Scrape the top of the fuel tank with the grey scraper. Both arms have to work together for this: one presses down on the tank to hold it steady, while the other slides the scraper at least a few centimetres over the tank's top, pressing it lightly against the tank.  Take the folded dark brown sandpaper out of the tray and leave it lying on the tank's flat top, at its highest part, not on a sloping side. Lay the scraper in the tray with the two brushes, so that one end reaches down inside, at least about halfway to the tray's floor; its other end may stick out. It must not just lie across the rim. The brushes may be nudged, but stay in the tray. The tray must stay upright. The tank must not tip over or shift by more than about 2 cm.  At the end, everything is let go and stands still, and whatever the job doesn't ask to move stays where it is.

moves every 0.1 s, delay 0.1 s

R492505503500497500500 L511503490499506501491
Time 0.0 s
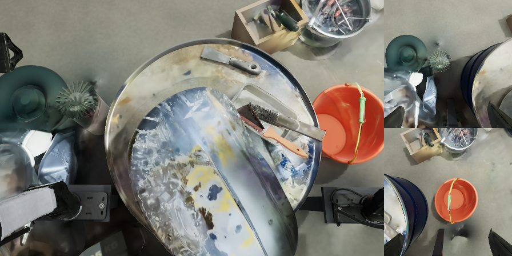C576 R629616310505588548600497496092 L404615313500588548600499501092

R483510506500494500500 L523505481499512501491
R481511507500493500500 L526504476499514502495
R475512509502491500489 L529499473501516502490
R470514511503490500489 L530500473501517502490
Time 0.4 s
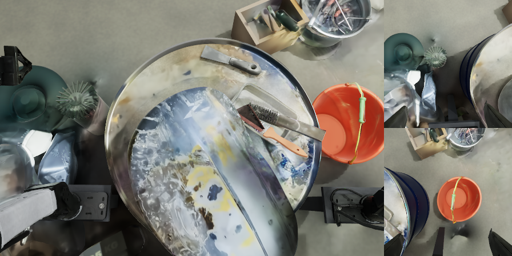C576 R624621311501589546600497503089 L410617309504589545600499492081

R467516510502489500495 L530503474500517502495
R467514510503490500493 L529504474499516501490
R466514511503490500493 L528504474499516501490
R465515511503489501500 L528504473499516502495
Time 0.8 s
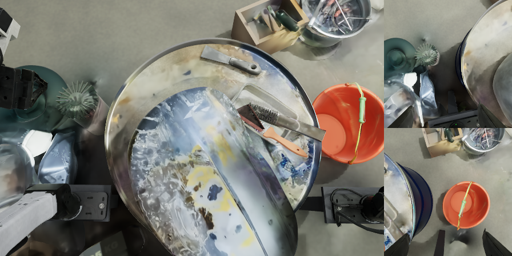C576 R613628315494589545598498517076 L420619300511590542596500474067

R478509507502494500500 L518501481500511502500
R477512508501493500492 L517501481500510502490
R472515512502491501492 L520503479500511502490
R466521514501489501500 L525505474499513501495
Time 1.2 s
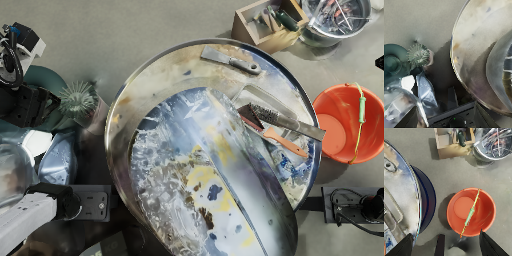C576 R604632318489588546596497528069 L428620294516591539591502458058

R476516509499493500500 L515502482500507501500
R475515509500492500493 L515503482500506501490
R471515512501490500493 L518504480499508501490
R465519514501487500500 L523505475499511501495
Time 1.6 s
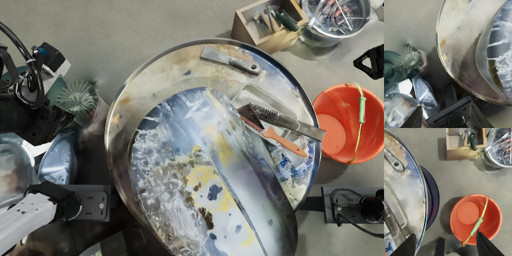C576 R595638322485588545593497537062 L436622287521591535584502445048

R475516509500490500500 L514502483499506501500
R474515509500490501492 L514503483499505501490
R468515511501488502492 L517504481499507501490
R460519513500485502500 L522506476499510502495
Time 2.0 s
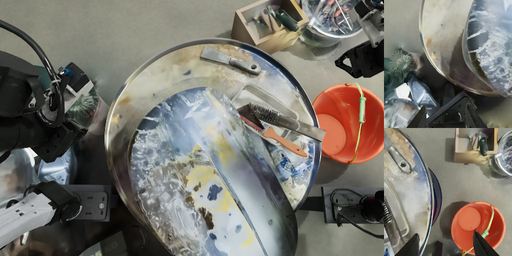C576 R587644326481588543588496547055 L444623281524592530575502434039

R470515507499489502500 L513503484500505501500
R470513507500488502500 L513503485500505501490
R466512511502487502500 L517503483499507501490
R459517513501485502500 L524505478499510501495
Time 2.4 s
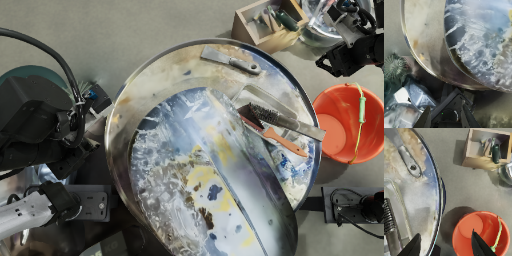C576 R578650329476589540582496557053 L451625274527593526566502425030

R469511509500488502500 L516504486499506501500
R468506512502488503500 L517504487499505501491
R462501517505487505500 L521503484500508500491
R454505520504484505500 L527504479500511500495
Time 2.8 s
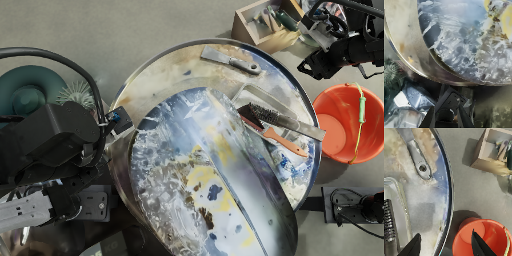C576 R569658331473590534575497566053 L458627267527594520556502417021

R466502513502488504500 L518503487500506500500
R465502514503488504500 L518504487500506500490
R461500517504487505500 L521503484500509500491
R453505520504484505500 L526505479499512501500
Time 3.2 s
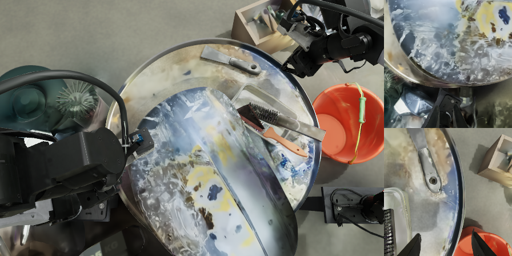C576 R560663334469590530567498574053 L465628261529594516545501411011

R465503513503488504500 L519503486499508501500
R466503512503488504500 L520501485499508499490
R466500514504488505500 L521499483499509498490
R464501515504488505500 L523499481498510498500
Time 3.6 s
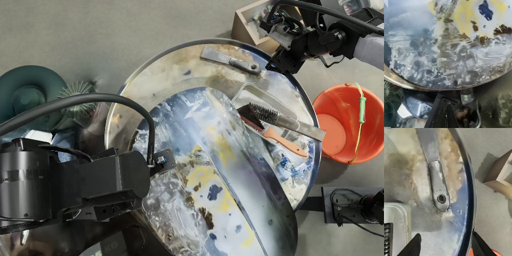C576 R551668338465590526558498582053 L471631255527596512534502406000

R467503512502489504500 L521497484498509498500
R474499510503491504500 L517494488499507497500
R477497508503492505500 L513491492499504495500
R480498507502493505500 L510489495499503495500
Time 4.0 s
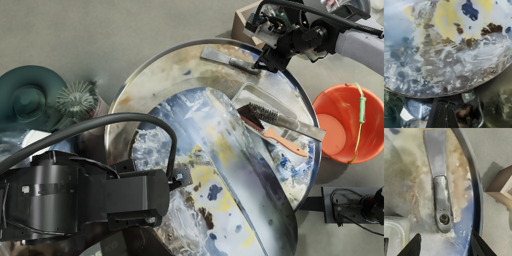C576 R545672341463590523550498586053 L476634251525596509526502404000

R480498508502493505500 L508489496499502495500
R481498507502494504500 L507489496499502495500
R481497506503494504500 L507489496499502495500
R481497506503494504500 L506489496499502496500
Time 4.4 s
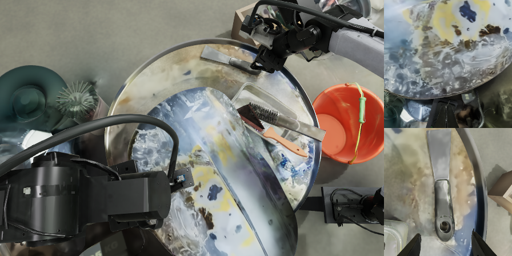C576 R543675341462590521547499588053 L476633251526596509526502403000

R481497507502494505500 L505491497499501496500
R483496507502495505500 L503496498
R485494506502496505500 L501499499
R487492506503497504500
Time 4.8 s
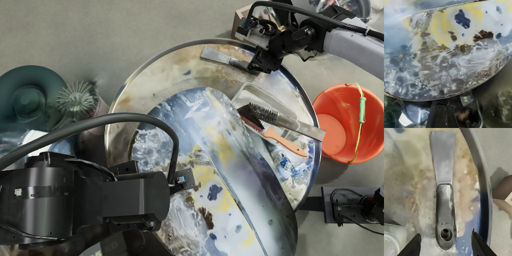C576 R541676342461590520544499590053 L478631250529595508525501403000

R487491506503497504500
R487491506503497504500
R487491506502498504500
R490494503502498504500
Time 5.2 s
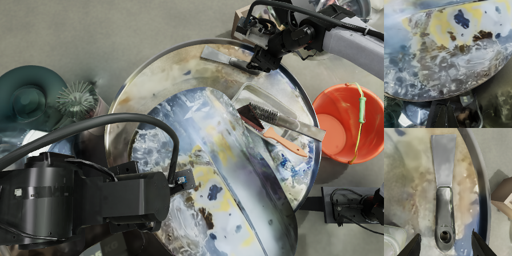C576 R540675343459589520542499591053 L478631250529595508525500403000

R494497501
R498499499
R500501498
hold
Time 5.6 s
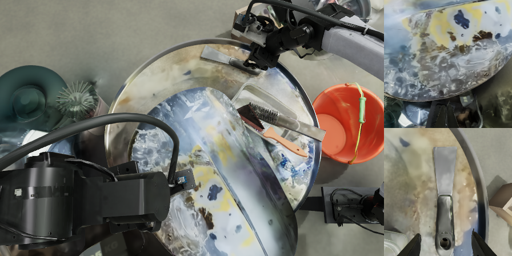C576 R537674344456587521541498591053 L478631250529595508525500403000

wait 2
R499511500
R496520500
R497530497
R500536494496500497500
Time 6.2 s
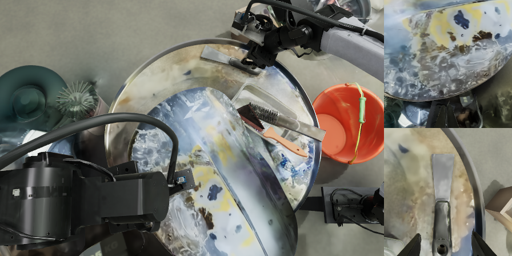C576 R536674345454586524541496591053 L478631250530595508525500403000

R502530494496501497500
R503524496497501498500
R503519496498501498500
R504519496497501498500
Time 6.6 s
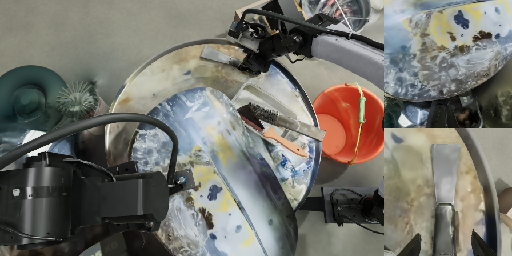C576 R534682345455586522540497592053 L478631250530595508525500403000

R504517495497501498500
R505517496497501498500
R504517496498501498500
R504518496498501498500
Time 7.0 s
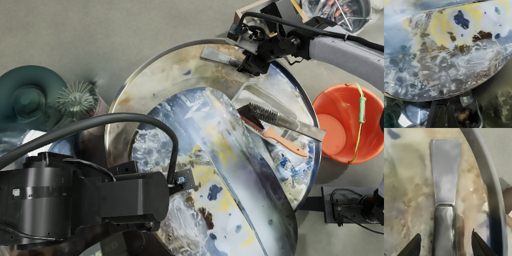C576 R534684345455587522540497592053 L478631250530595508525500403000

R505519495497501498500
R505516495497501498500
R505513495497501498500
R505510496498501498500
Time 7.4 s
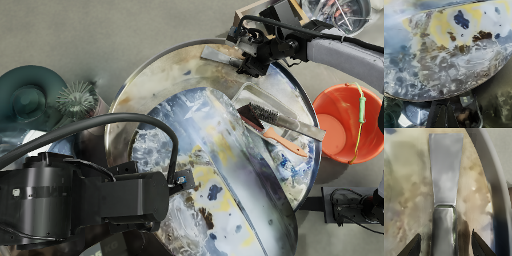C576 R534687344455587522540498592053 L478631250530595508525500403000

R504510496498501498500
R504510496498501498500
R505510496498501498500
R504508497
R503505499
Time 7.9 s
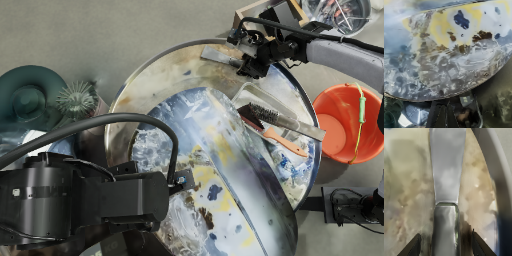C576 R535688344456587521540498592053 L478631250530595508525500403000

R502503500
R502503500
R502503500
R502503500
R502503500
R502503500
R502503500
R502503500
R502503500
R502502499
R501502499
R501502499
R501502499499501500460
R501502499499501500460
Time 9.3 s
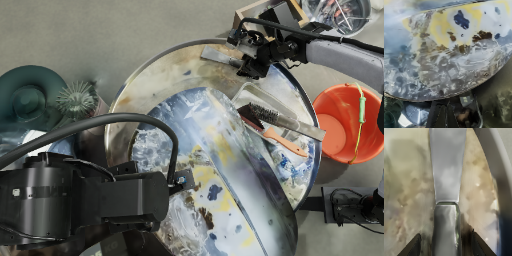C576 R535689344456587521541498591043 L478631250530595508525500403000

R500502498499500500468
R500502498499500500470
R500502498499500500470
R501502498499500500470
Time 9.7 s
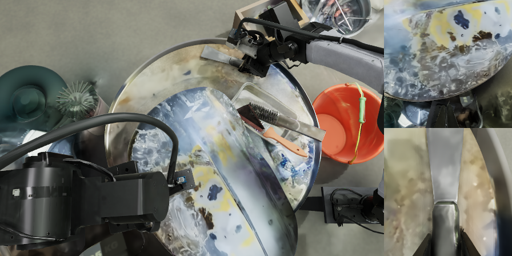C576 R535689344457587522541498591030 L478631250530595508525500403000

R501489500501500501490
R501477502503500503490
R501462504506500505490
R500448505508499507490
R498437508510499509490
R495423510513499510490
R495428510512499510490
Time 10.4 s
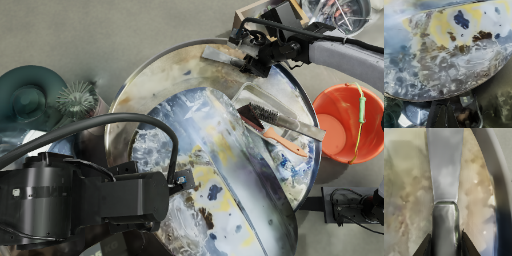C576 R536686343456587523541497591031 L478631250530595508525500403000

R495425510512499510490
R495423509512499510490
R495429510511499510490
R493431512512499510490
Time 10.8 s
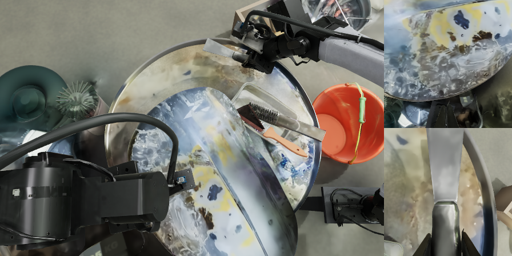C576 R536678343454585525541495591031 L478631250530595508525500403000

R493432499510499509490
R495431484508499508490
R495429473508499508490
R494438476507499507490
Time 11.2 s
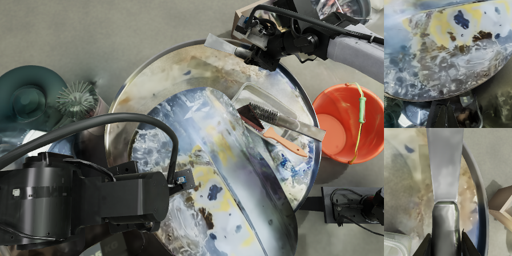C576 R537670341453584527542494590031 L478631250530595508525500403000

R494448471506499506490 L500505500502505501500
R497457467504500504490 L500511500503510501500
R499457460503500504490 L499514500505514502500
R497455472505500505490 L498510500504513502500
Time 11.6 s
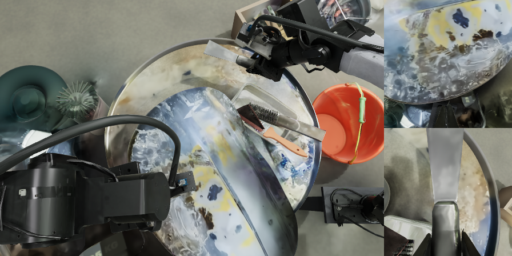C576 R536664330453585526542495591031 L478633250530595508520502402000

R497454472506500506490 L498510501504514501500
R499457468505500505490 L499511501505515501500
R499458460504500504490 L498514501506516502500
R497459471504500505490 L499510501505513501500
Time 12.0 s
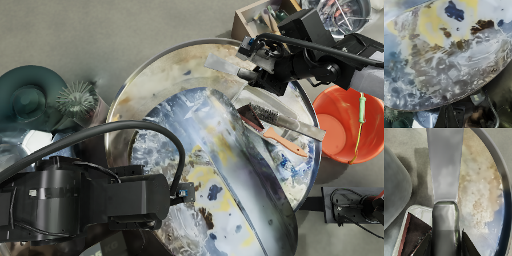C576 R536660318454585524541496591031 L478638250529595507507506400000

R498459472504500505490 L499511501505513501500
R499462468504501505490 L499511502505515501500
R499462459503500504490 L498514502506517502500
R498462469504500506490 L499510502505513502500
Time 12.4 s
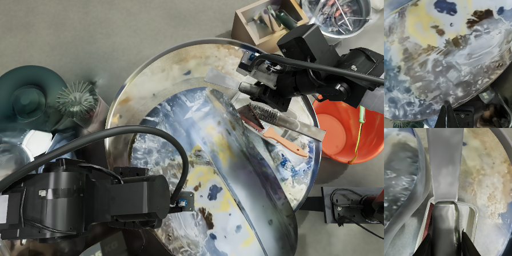C576 R535657307456587523541497591031 L478642250529595507493510401000

R498462470504500506490 L499510501505513502500
R499467465502500504490 L499511502505514501500
R499466459502500504490 L498514502506515501500
R499467470502501505490 L498510502505512501500
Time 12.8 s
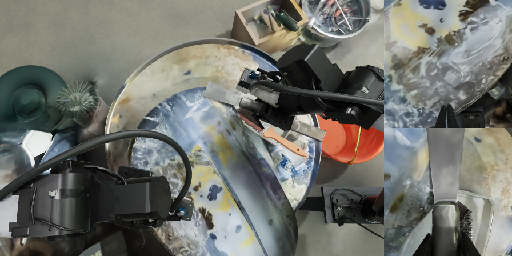C576 R535653295457588521539497592031 L477646250529595507480513403000

R499467471502502505490 L499508502504508501500
R499469468502502505490 L500508502503504500500
R498467461502501505490 L500509503
R499468471503501506490 L499507502
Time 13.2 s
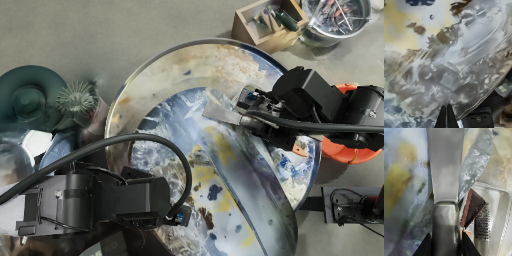C576 R534651283459589518538499592031 L477650250529595507472516405000

R500471476502502506490 L500506502
R500475478502502505490 L500506502
R500476477502501505490 L500506502
R500476480502501505490 L499506502
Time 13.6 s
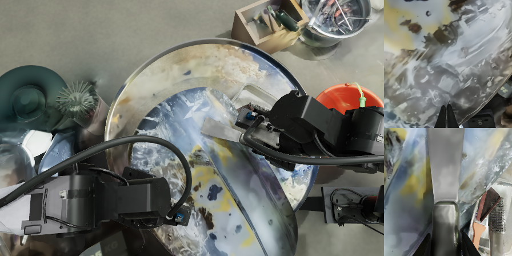C576 R533650274461590517538499593031 L477652250529595507472516405000

R501475486502502506490 L500504502
R501477489502502506490 L500505502
R500478492502501506490 L500506502
R500480492502500506490 L499508502
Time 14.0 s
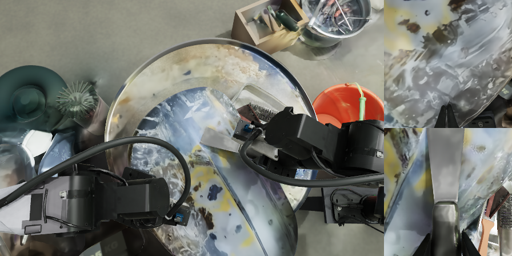C576 R533650269462591516538499592031 L477653250531595507472516405000

R501481492502500506490 L499510502
R501483492502499505490 L499512502501500503500
R501484491502499505490 L498513502501500504500
R500483494502499505490 L498513502501500504500
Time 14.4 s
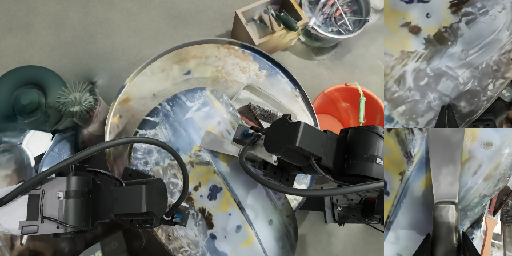C576 R532650267463591517539499592031 L478653250533594508472517405000

R501483495502499506490 L498513502501500505500
R501482497501499506490 L497514502501500505500
R501482497501499506490 L497514502501500505500
R500482497501499506490 L497513502501500505500
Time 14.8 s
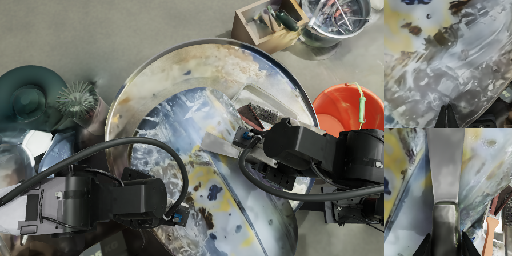C576 R532651266463591517539499592031 L478653249534594508473517405000

R500482497501499506490 L497513502501500506500
R500483498501499505490 L497513502501500506500
R500486498501499504490 L497513502501500506500
R499491499 L497513502501500506500
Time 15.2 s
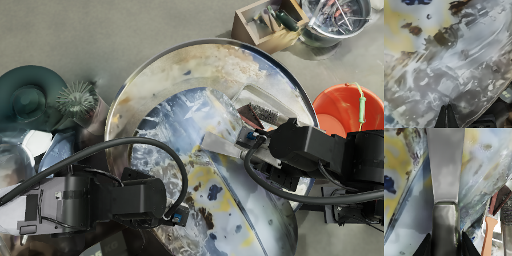C576 R533648266461590518539499592031 L478653249534594508473518405000

R498494499 L497513502501500506500
R498495500 L497513502501500506500
R498496500 L497513502501500506500
R497495501 L497513502501500506500
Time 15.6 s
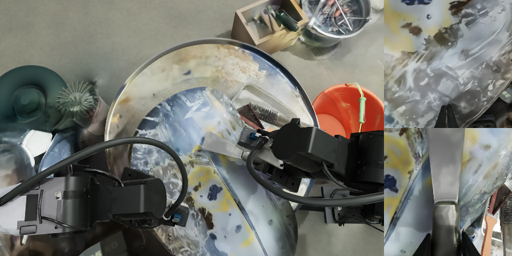C576 R533647265460590518539499592031 L478653249534594508473518405000

R497495501 L497513502501500506500
R498496501 L497513502501500506500
R499498501 L497513502501500506500
L497513502501500506500
L497513502501500506500
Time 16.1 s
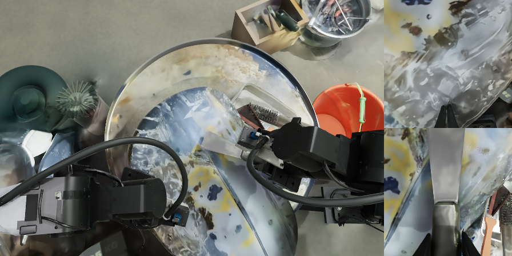C576 R533646266459590518539499592031 L478653249534594508473518405000

R500506500499500499490 L497513502501500506500
R501513500499500497490 L497513502501500506500
R499518501499500497490 L498513502501500506500
R497523501499500497490 L497513502501500506500
R491526504499500496490 L497513502501500506500
R489529505498500494490 L497513502501500506500
R483528508498500494490 L497513502501500506500
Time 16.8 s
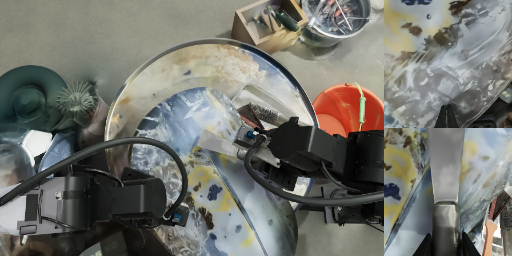C576 R530648266458589518539499592031 L478653249534594508473518405000

R479522510498500496490 L497513502501500506500
R474516511 L497513502501500506500
R474517511 L497513502501500506500
R474518512498500495490 L497513502501500506500
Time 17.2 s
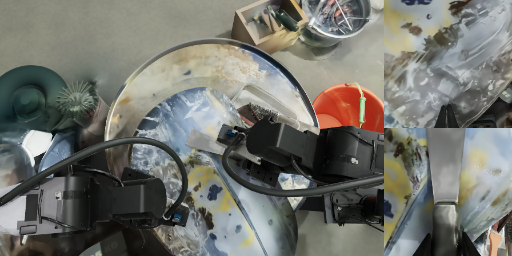C576 R523652268460590518538499592031 L478653249534594508473518405000

R475518512497500493490 L497513502501500506500
R477515513496500491490 L497513502501500506500
R480514512496501491490 L497513502501500506500
R487514510497501493490 L497513502501500506500
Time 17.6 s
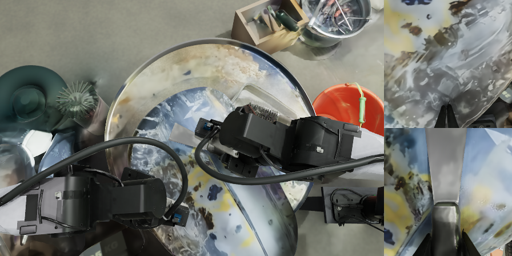C576 R514652272463591516538499593031 L478653249534594508473518405000

R489514509497501493490 L497513502501500506500
R490514508496501493490 L497513502501500506500
R488514509497501493490 L497513502501500506500
R492515508497501494490 L497513502501500506500
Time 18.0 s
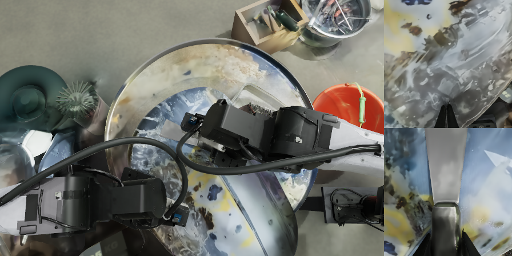C576 R510651273467593515538498593031 L478653249534594508473518405000

R494515507497501495490 L497513502501500506500
R494515507497501495490 L497513502501500506500
R493515507497500495490 L497513502501500506500
R493515507497500495490 L497513502501500506500
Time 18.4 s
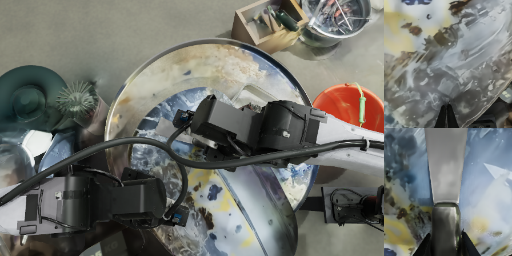C576 R507651274469594514538498593031 L478653249534594508473518405000

R494515507497501495490 L497513502501500506500
R496515506497501495490 L497513502501500506500
R498516505498501496490 L497513502501500506500
R500516505498501496490 L497513502501500506500
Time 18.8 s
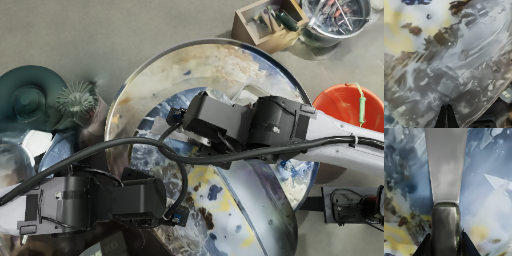C576 R505650275471595514538498593031 L478653249534594508473518405000

R501516504498501496490 L497513502501500506500
R501516504498501496490 L497513502501500506500
R501516504498501496490 L497514502501500506500
R502515504498501496490 L497513502501500506500
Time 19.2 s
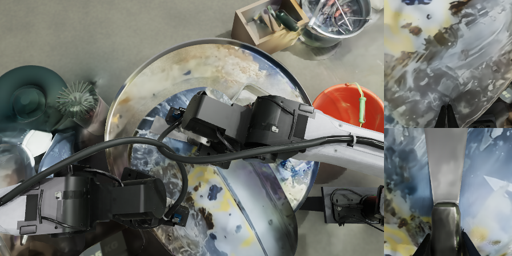C576 R504650275470595513538499593031 L478653249534594508473518405000

R502515503498501496490 L497513502501500506500
R503515502499500496490 L497513502501500506500
R503515502499500496490 L497513502501500506500
R503514502499500496490 L497513502501500506500
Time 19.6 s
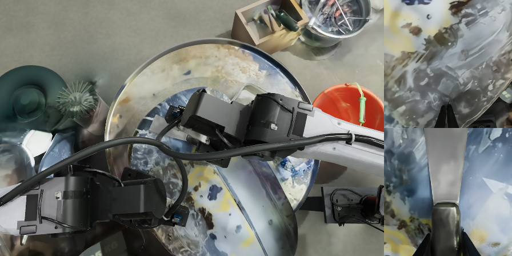C576 R504651276470595513538499593031 L478653249534594508473518405000

R503514502499501496490 L497513502501500506500
R504502501500501500490 L497513502501500506500
R505489501502501505490 L497513502501500506500
R518483507502503504490 L493500501501500506500
R532477511502505503490 L488488500501500506500
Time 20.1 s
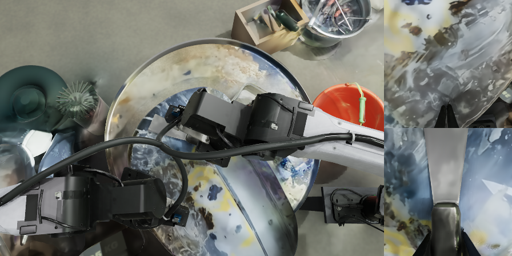C576 R504651276469594513538500593031 L478653249534594508473518405000

R531476511502505503490 L490484500501500505500
R534477512502504503490 L495472500501500499514
R537483513502503503490 L494464500501500497507
R542488515502503502490 L491459499501500496500
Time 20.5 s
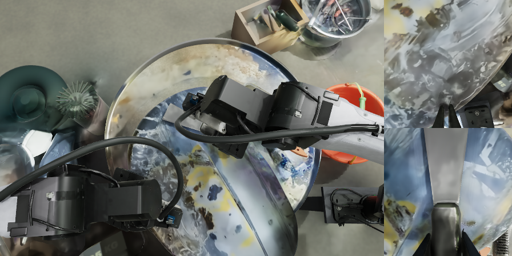C576 R513649281471595515543499590031 L472650249526596507471515406006

R542488516502503503490 L487459499502500492539
R540487515502502504490 L483461499502499489540
R539488514502501504490 L479464499502499488521
R539489514502501504490 L477465499501498488540
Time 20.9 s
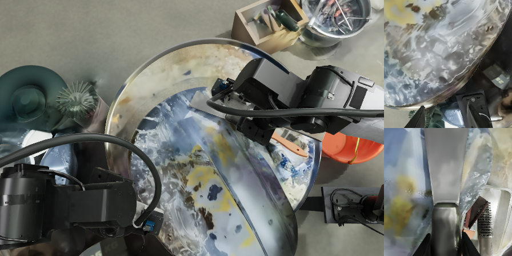C576 R527649288474595516549498587031 L465639248532595507470517406045

R539491513502500503490 L476466499501498488540
R538492513502500503490 L475467499501498489525
R538495512502500503490 L485476501501498492508
R538498511501500502490 L495484502501497495500
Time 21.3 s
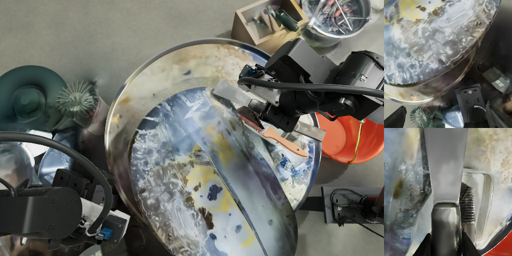C576 R541650295477596517553498585031 L456630247543590507472521406089

R537499510501500502490 L501491502501497498500
R533502508501499502490 L501493502
R528504505502499502490 L501493503
R522504503502498502490 L501493503
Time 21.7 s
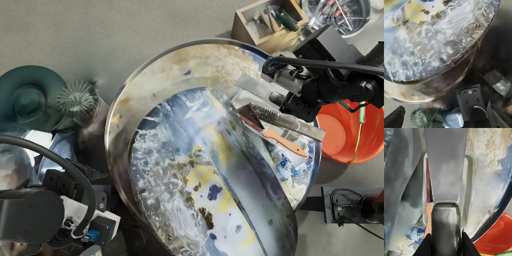C576 R554654300479597516556498583031 L455628246546589508473522406091

R518503501502498502490 L501495502
R512499499502498502490 L501497502
R508499498502498502490
R505499497503499503490
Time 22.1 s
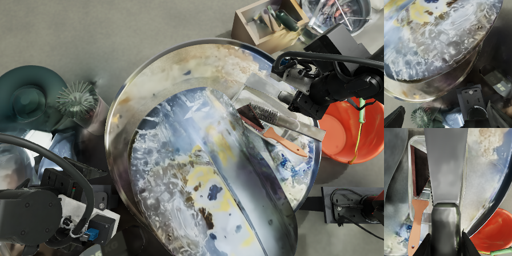C576 R560657302482597515556498583031 L455627247546588509475523406091

R505501497502499502490
R505500496
R504499497502499502490
R505501497
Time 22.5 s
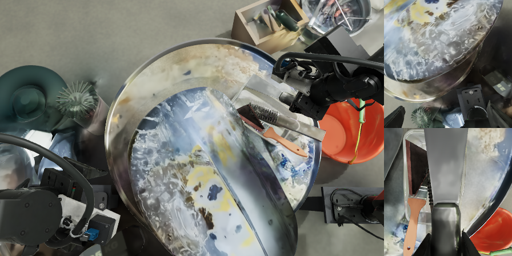C576 R561660302482597514556498583031 L455627247546588509475523406091

R504500498502500502490
R503498497
R501496497503500502490
R501495497503499502490
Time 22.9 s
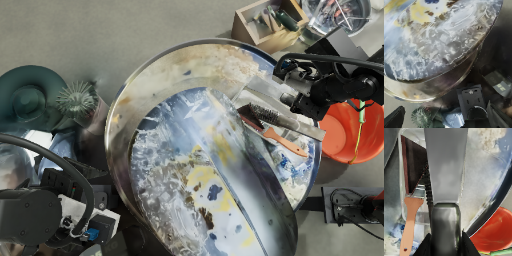C576 R562661302483598514556498583031 L455627247546588509475523406091

R501495497503499502490
R501494497503499502490
R501494497503500502490
R501494498502500502490
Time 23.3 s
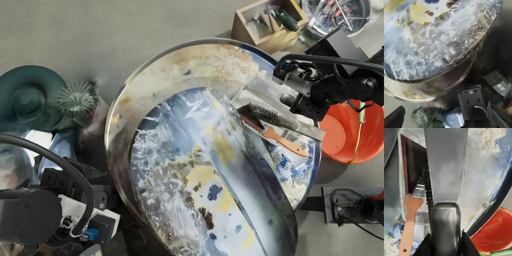C576 R562661302483597514556498583031 L455627247546588509475523406091

R500495499
R500498499
hold
hold
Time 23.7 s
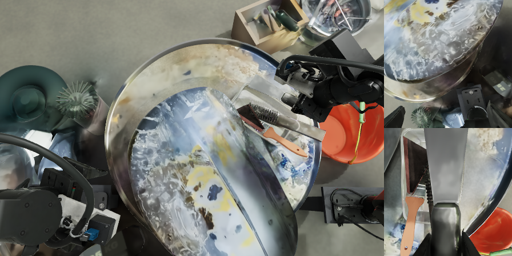C576 R562660301481597516556497583031 L455627247546588509475523406091

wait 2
R501513500496500494490
R502525500492500488490
R502525501492500488490
R501526503492500487490
R499519505494500488490
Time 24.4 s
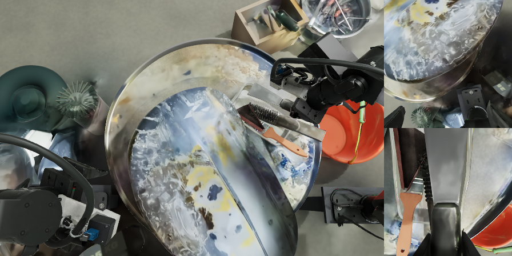C576 R564667300489599508556500583031 L455627247546588509475523406091

R499519506495500488490
R499517506496501489490
R499514505498501493490
R498511506500501495490
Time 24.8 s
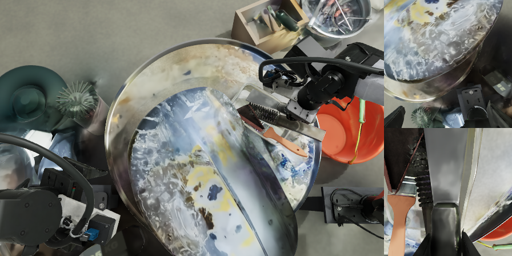C576 R564672300498600501555500583031 L455627247546588509475523406091

R499511504500501496490
R499511504500501497490
R500514503499500497490
R501516500498500496490
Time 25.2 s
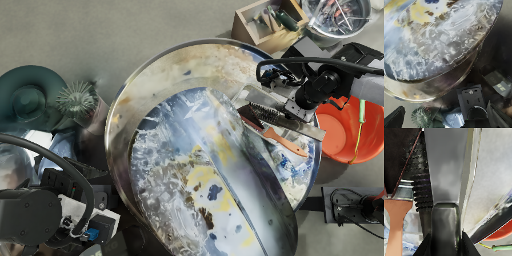C576 R563673301499600503555499583031 L455627247546588509475523406091

R502516499498500495490
R502514497498500495514
R501512496498500496513
R501511497498501496511
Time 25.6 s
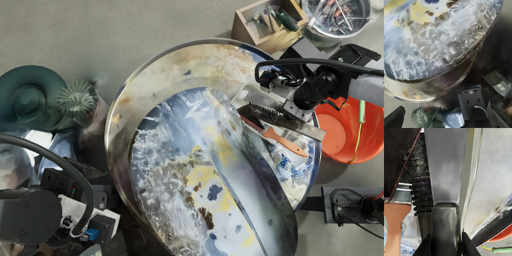C576 R563675301499600503555498583037 L455627247546588509475523406091

R502510497498501496500
R502510498498501496500
R502510498498501496500
R502510498498501496500
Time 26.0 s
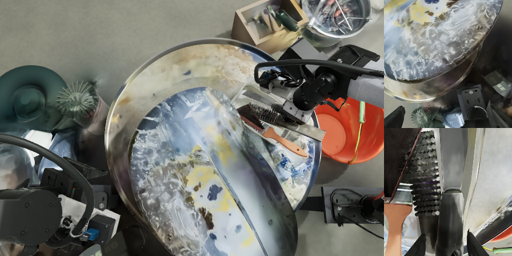C576 R563675301499600503555498583043 L455627247546588509475523406091

R502509498498500496500
R502506499
R501503499
hold
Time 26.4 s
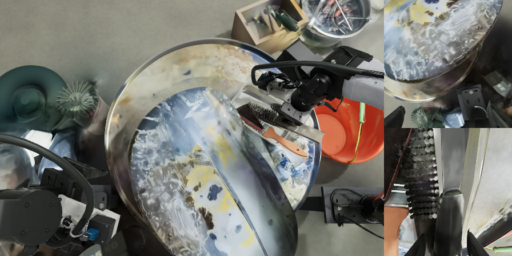C576 R563677301502600501556498583043 L455627247546588509475523406091

hold
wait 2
R498485502504500504500
R497470503508500507500
R495459503511503510500
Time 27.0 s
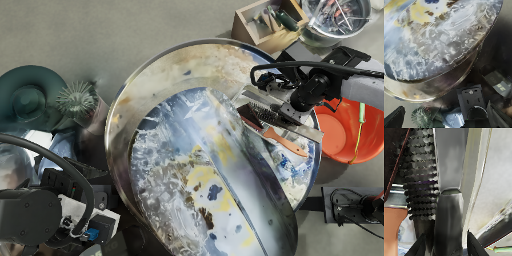C576 R563677301502600502556498583043 L455627247546588509475523406091

R493450503513506512500
R487463499510513510500
R482477496506518508500
R478486494504522507500
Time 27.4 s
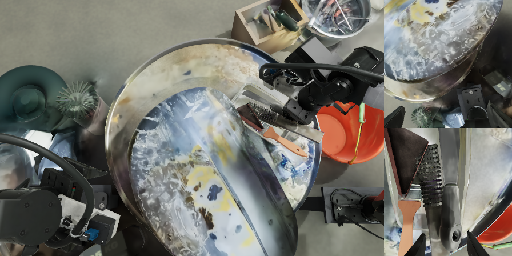C576 R560667300494599511561495579043 L455627247546588509475523406091

R475487496505525507500
R481487501505520506500
R482487504505519506500
R482488506505518506500
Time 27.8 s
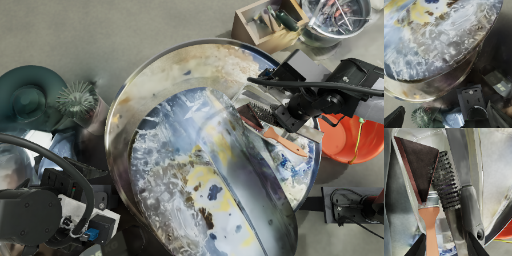C576 R555667296494599512574496567043 L455627247546588509475523406091

R481489505505517505500
R484491505505514504500
R487494506505513504476
R488495507505512504476
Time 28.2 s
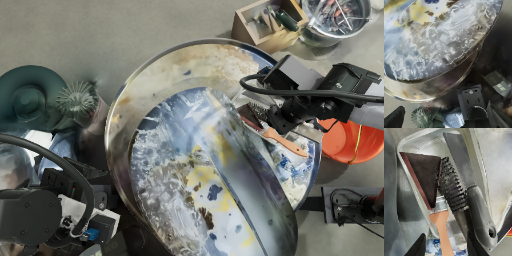C576 R551666295495599515583496556036 L455627247546588509475523406091

R488496507504511504489
R488497506504511503500
R488497506504511504500
R489495507505509504500
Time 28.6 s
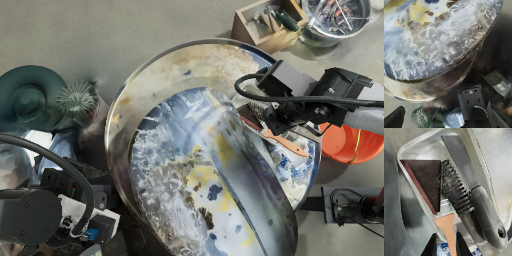C576 R548667294495598517588496547019 L455627247546588509475523406091

R492494508504506503500
R495494507504504502500
R495494507503502502500
R495493507503502503500
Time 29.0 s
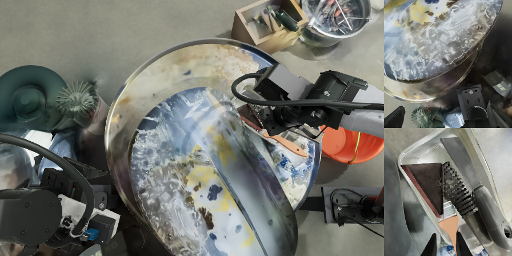C576 R547668294495598518591496542019 L455627247546588509475523406091

R495493507503501503500
R495493507503501502500
R497494505
R498496504
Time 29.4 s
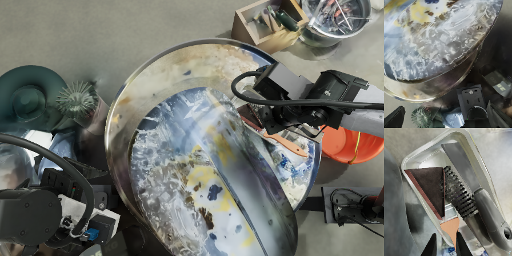C576 R546667295494598520591497541019 L455627247546588509475523406091

R500499501
hold
hold
R497510505501498500500
R494519509503496499500
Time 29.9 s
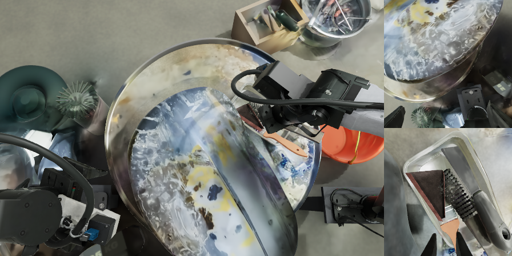C576 R545666296493597522591497541019 L455627247546588509475523406091

R498520505501496498500
R504525502500496495500
R505527501500495495500
R505528501500495494500
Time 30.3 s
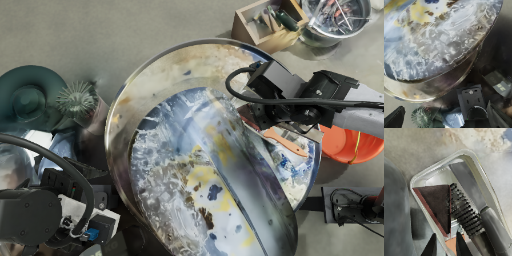C576 R541668299490596525591498542019 L455627247546588509475523406091

R509528497499496494500
R510525496498497494500
R510522495498498495500
R509519495498498495500
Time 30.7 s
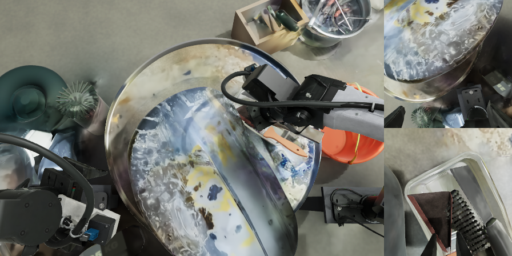C576 R540674301490596527589496545019 L455627247546588509475523406091

R510519494498498496500
R510519494498498496500
R511521494497498495500
R510520494497498495500
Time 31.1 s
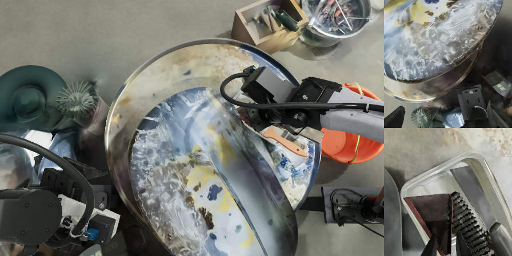C576 R540677301490596528589496545019 L455627247546588509475523406091

R510518494497498496500
R510514493498498496500
R510512493498498496500
R510511494498498496500
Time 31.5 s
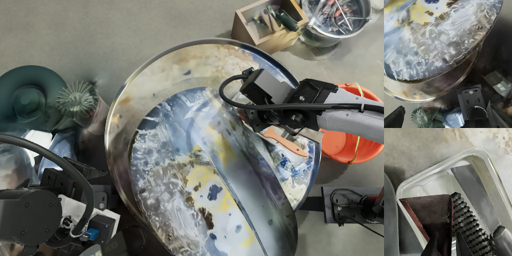C576 R540678301491596527589496545019 L455627247546588509475523406091

R510511494498499496500
R507508495498499497500
R504505497
R503503499
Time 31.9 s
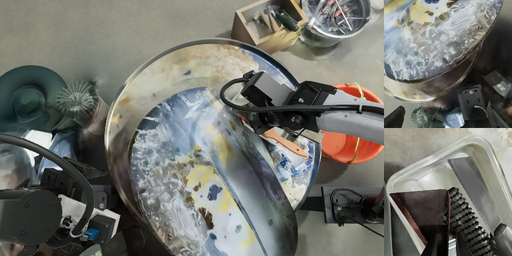C576 R542680300493596526589494546019 L455627247546588509475523406091

R502503499
R501502499
hold
hold
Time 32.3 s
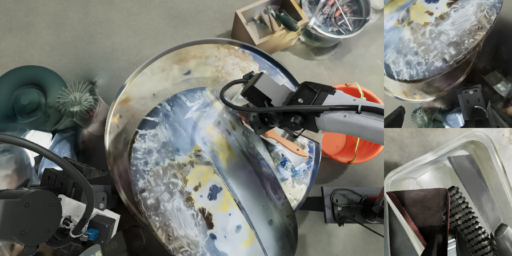C576 R542681300493596526588494547019 L455627247546588509475523406091

hold
R500500499500500500480
R500500499500500500480
hold
hold
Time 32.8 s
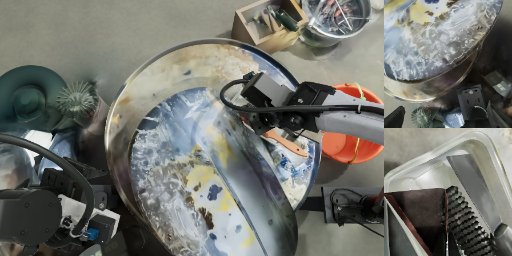C576 R543681300494596526588493546002 L455627247546588509475523406091

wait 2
R499488501502500503498
R497476502504500506498
R503458507506500507498
R509440512507500508498
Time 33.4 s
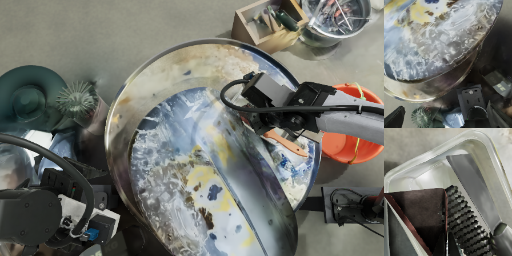C576 R543680300493596526588494547002 L455627247546588509475523406091

R509424518509497507498
R502413523511493507498
R495432519510493507498
R478438508511488505498
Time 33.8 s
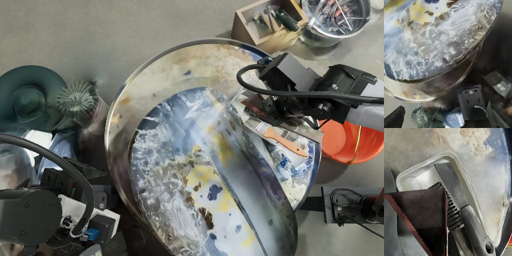C576 R547663303491595529587493548002 L455627247546588509475523406091

R465442498511484502498
R454448493512483502498
R452464490511485501498
R458478488508488499498
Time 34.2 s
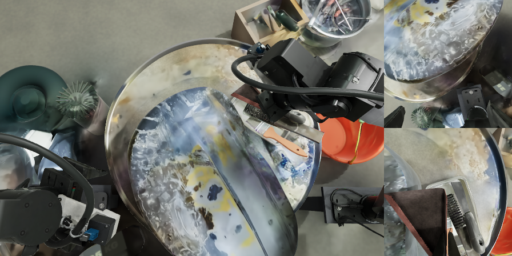C576 R537647302484592536579490560002 L455627247546588509475523406091

R469483492507492499498
R468482492507492501498
R465482490508492501498
R458482487508491501498
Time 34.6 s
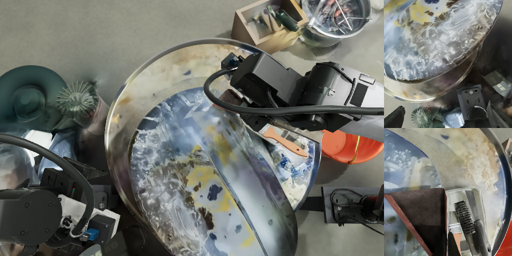C576 R526645298482591539572485568002 L455627247546588509475523406091

R467486489507493501498
R467487490507493501498
R464486490507493502498
R457486487508492502498
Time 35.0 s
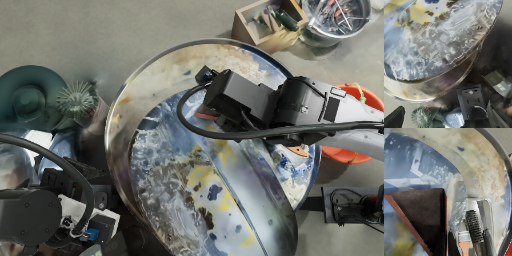C576 R515644293480589541565481573002 L455627247546588509475523406091

R467489488507494501498
R468490489507494501498
R468489490507494502498
R466490490507494502498
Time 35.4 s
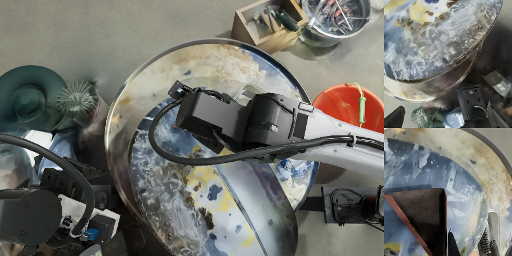C576 R504644289477587544559476577002 L455627247546588509475523406091

R475492491506495501498
R479494494505495501498
R482493496505496502498
R483493496505496502498
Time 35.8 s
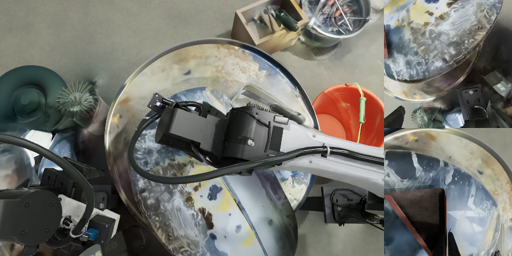C576 R496645286476585546554472580002 L455627247546588509475523406091

R485493495504496502498
R486492496504497502498
R489493498503498502498
R492496499503498502498
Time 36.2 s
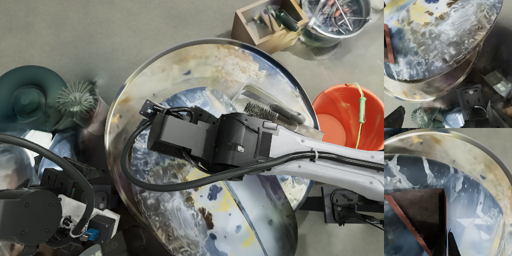C576 R493646285475585547551470581002 L455627247546588509475523406091

R494499499502498502498
R495501499502499502498
R498500498
R499498497
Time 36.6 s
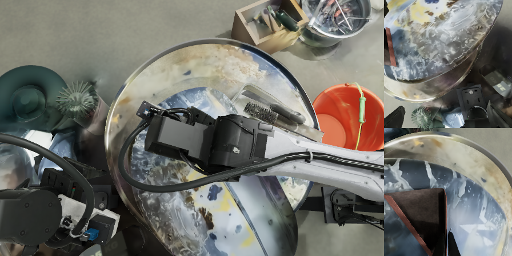C576 R491648285474584548551469581002 L455627247546588509475523406091

R500498497
R500498497
R500498497
R500498497
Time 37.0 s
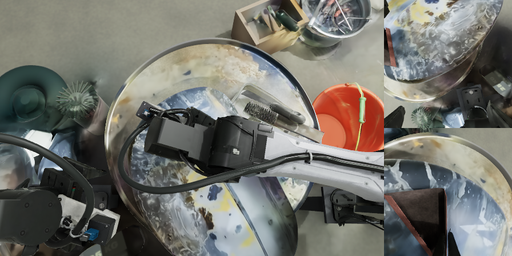C576 R491647285474583549551469580002 L455627247546588509475523406091

R500498497
R499498497
R499498497
R499498498
R499498498
R499498498
R499498498
R499498498
R499498498
R499498498
R500498499
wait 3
R500498501
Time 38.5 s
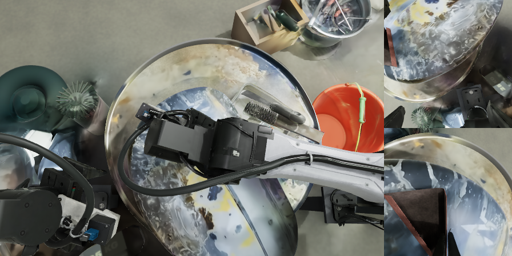C576 R491647285473583549550469580002 L455627247546588509475523406091

R500498501
R500498501
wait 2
R500498501500500500514
R500498501500500500514
R499498501501500501510
R498497502
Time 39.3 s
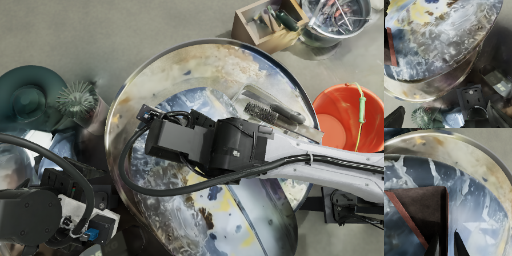C576 R491648284474584548549469581015 L455627247546588509475523406091

R498497503
R499498502
R501486501502500503500
R504476500503501505500
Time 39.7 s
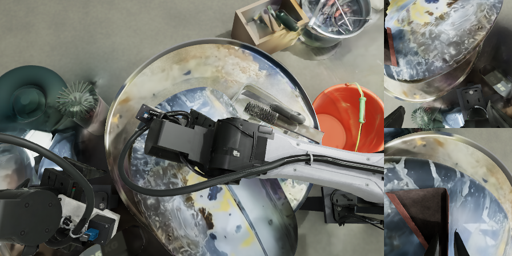C576 R491648284473584548549469581015 L455627247546588509475523406091

R508466499503501507500
R512458498504501508500
R524462495503501505527
R535473492502501500527
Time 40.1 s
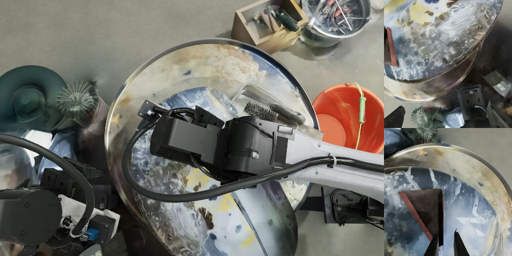C576 R492638283467581549551472581022 L455627247546588509475523406091

R534486492500502497513
R536490491500502495525
R537493491500502494525
R537493491500502495512
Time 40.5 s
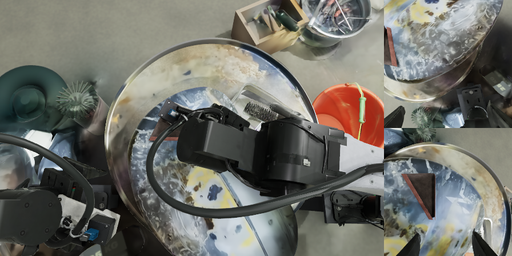C576 R501630280466580549551472581054 L455627247546588509475523406091

R526494495500503497500
R523495496500503497525
R521499497500503496525
R521500496500503496512
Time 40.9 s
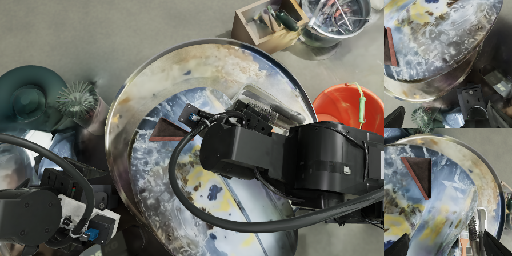C576 R510626277469582548549471582085 L455627247546588509475523406091

R519499497500503497500
R517499498501503498500
R516501499501502498500
R515502499501502497500
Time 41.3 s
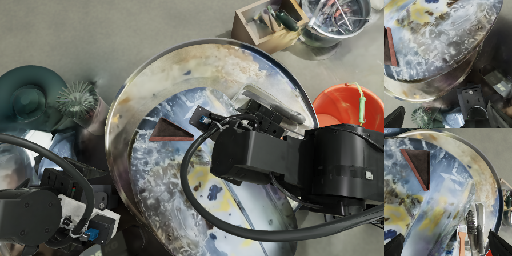C576 R514625275469582548549471582091 L455627247546588509475523406091

R514501499500502497500
R514502499500502497500
R512502500500503497500
R510503500501503497500
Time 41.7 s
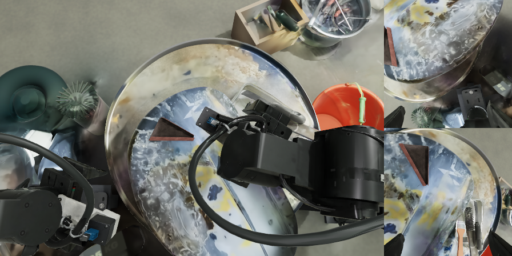C576 R517624274470583548549470582091 L455627247546588509475523406091

R508503500501502498500
R506503501
R506504502501502498500
R506504502501503498500
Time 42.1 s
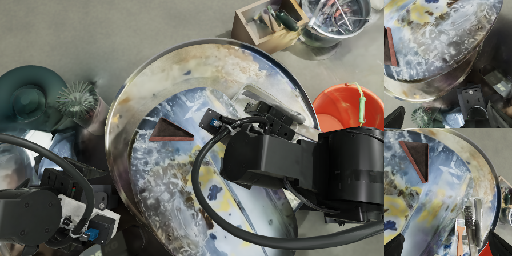C576 R518624274471583548549470582091 L455627247546588509475523406091

R506504502501503498500
R505504502
R504503501
R502501501
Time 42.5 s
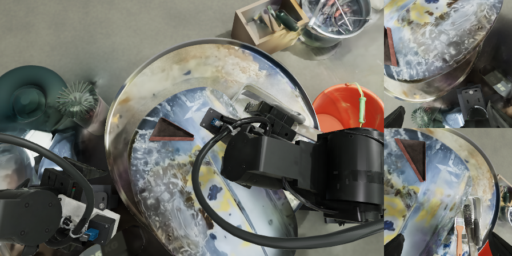C576 R518624274472583549550469581091 L455627247546588509475523406091

hold
hold
hold
hold
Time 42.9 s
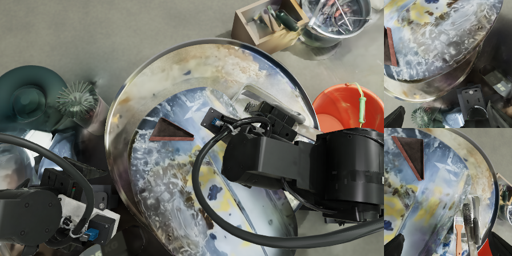C576 R519625274473583549550469580091 L455627247546588509475523406091

hold
hold
hold
hold
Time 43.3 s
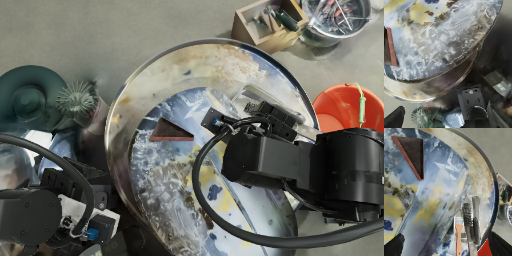C576 R519625274473583549550469580091 L455627247546588509475523406091

hold
hold
hold
hold
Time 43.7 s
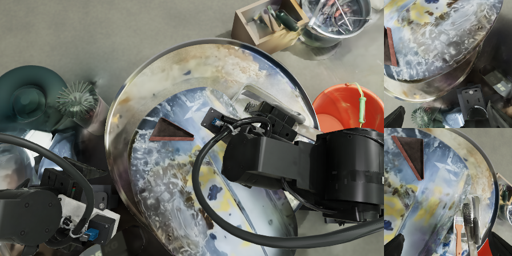C576 R519625274473583549550469580091 L455627247546588509475523406091

hold
hold
hold
hold
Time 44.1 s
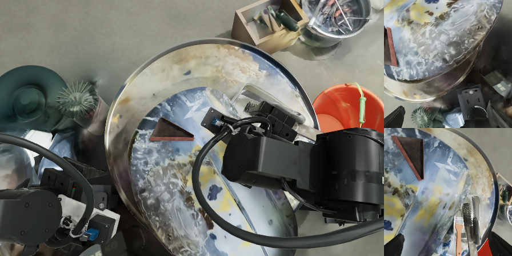C576 R519625274473583549550469580091 L455627247546588509475523406091

done
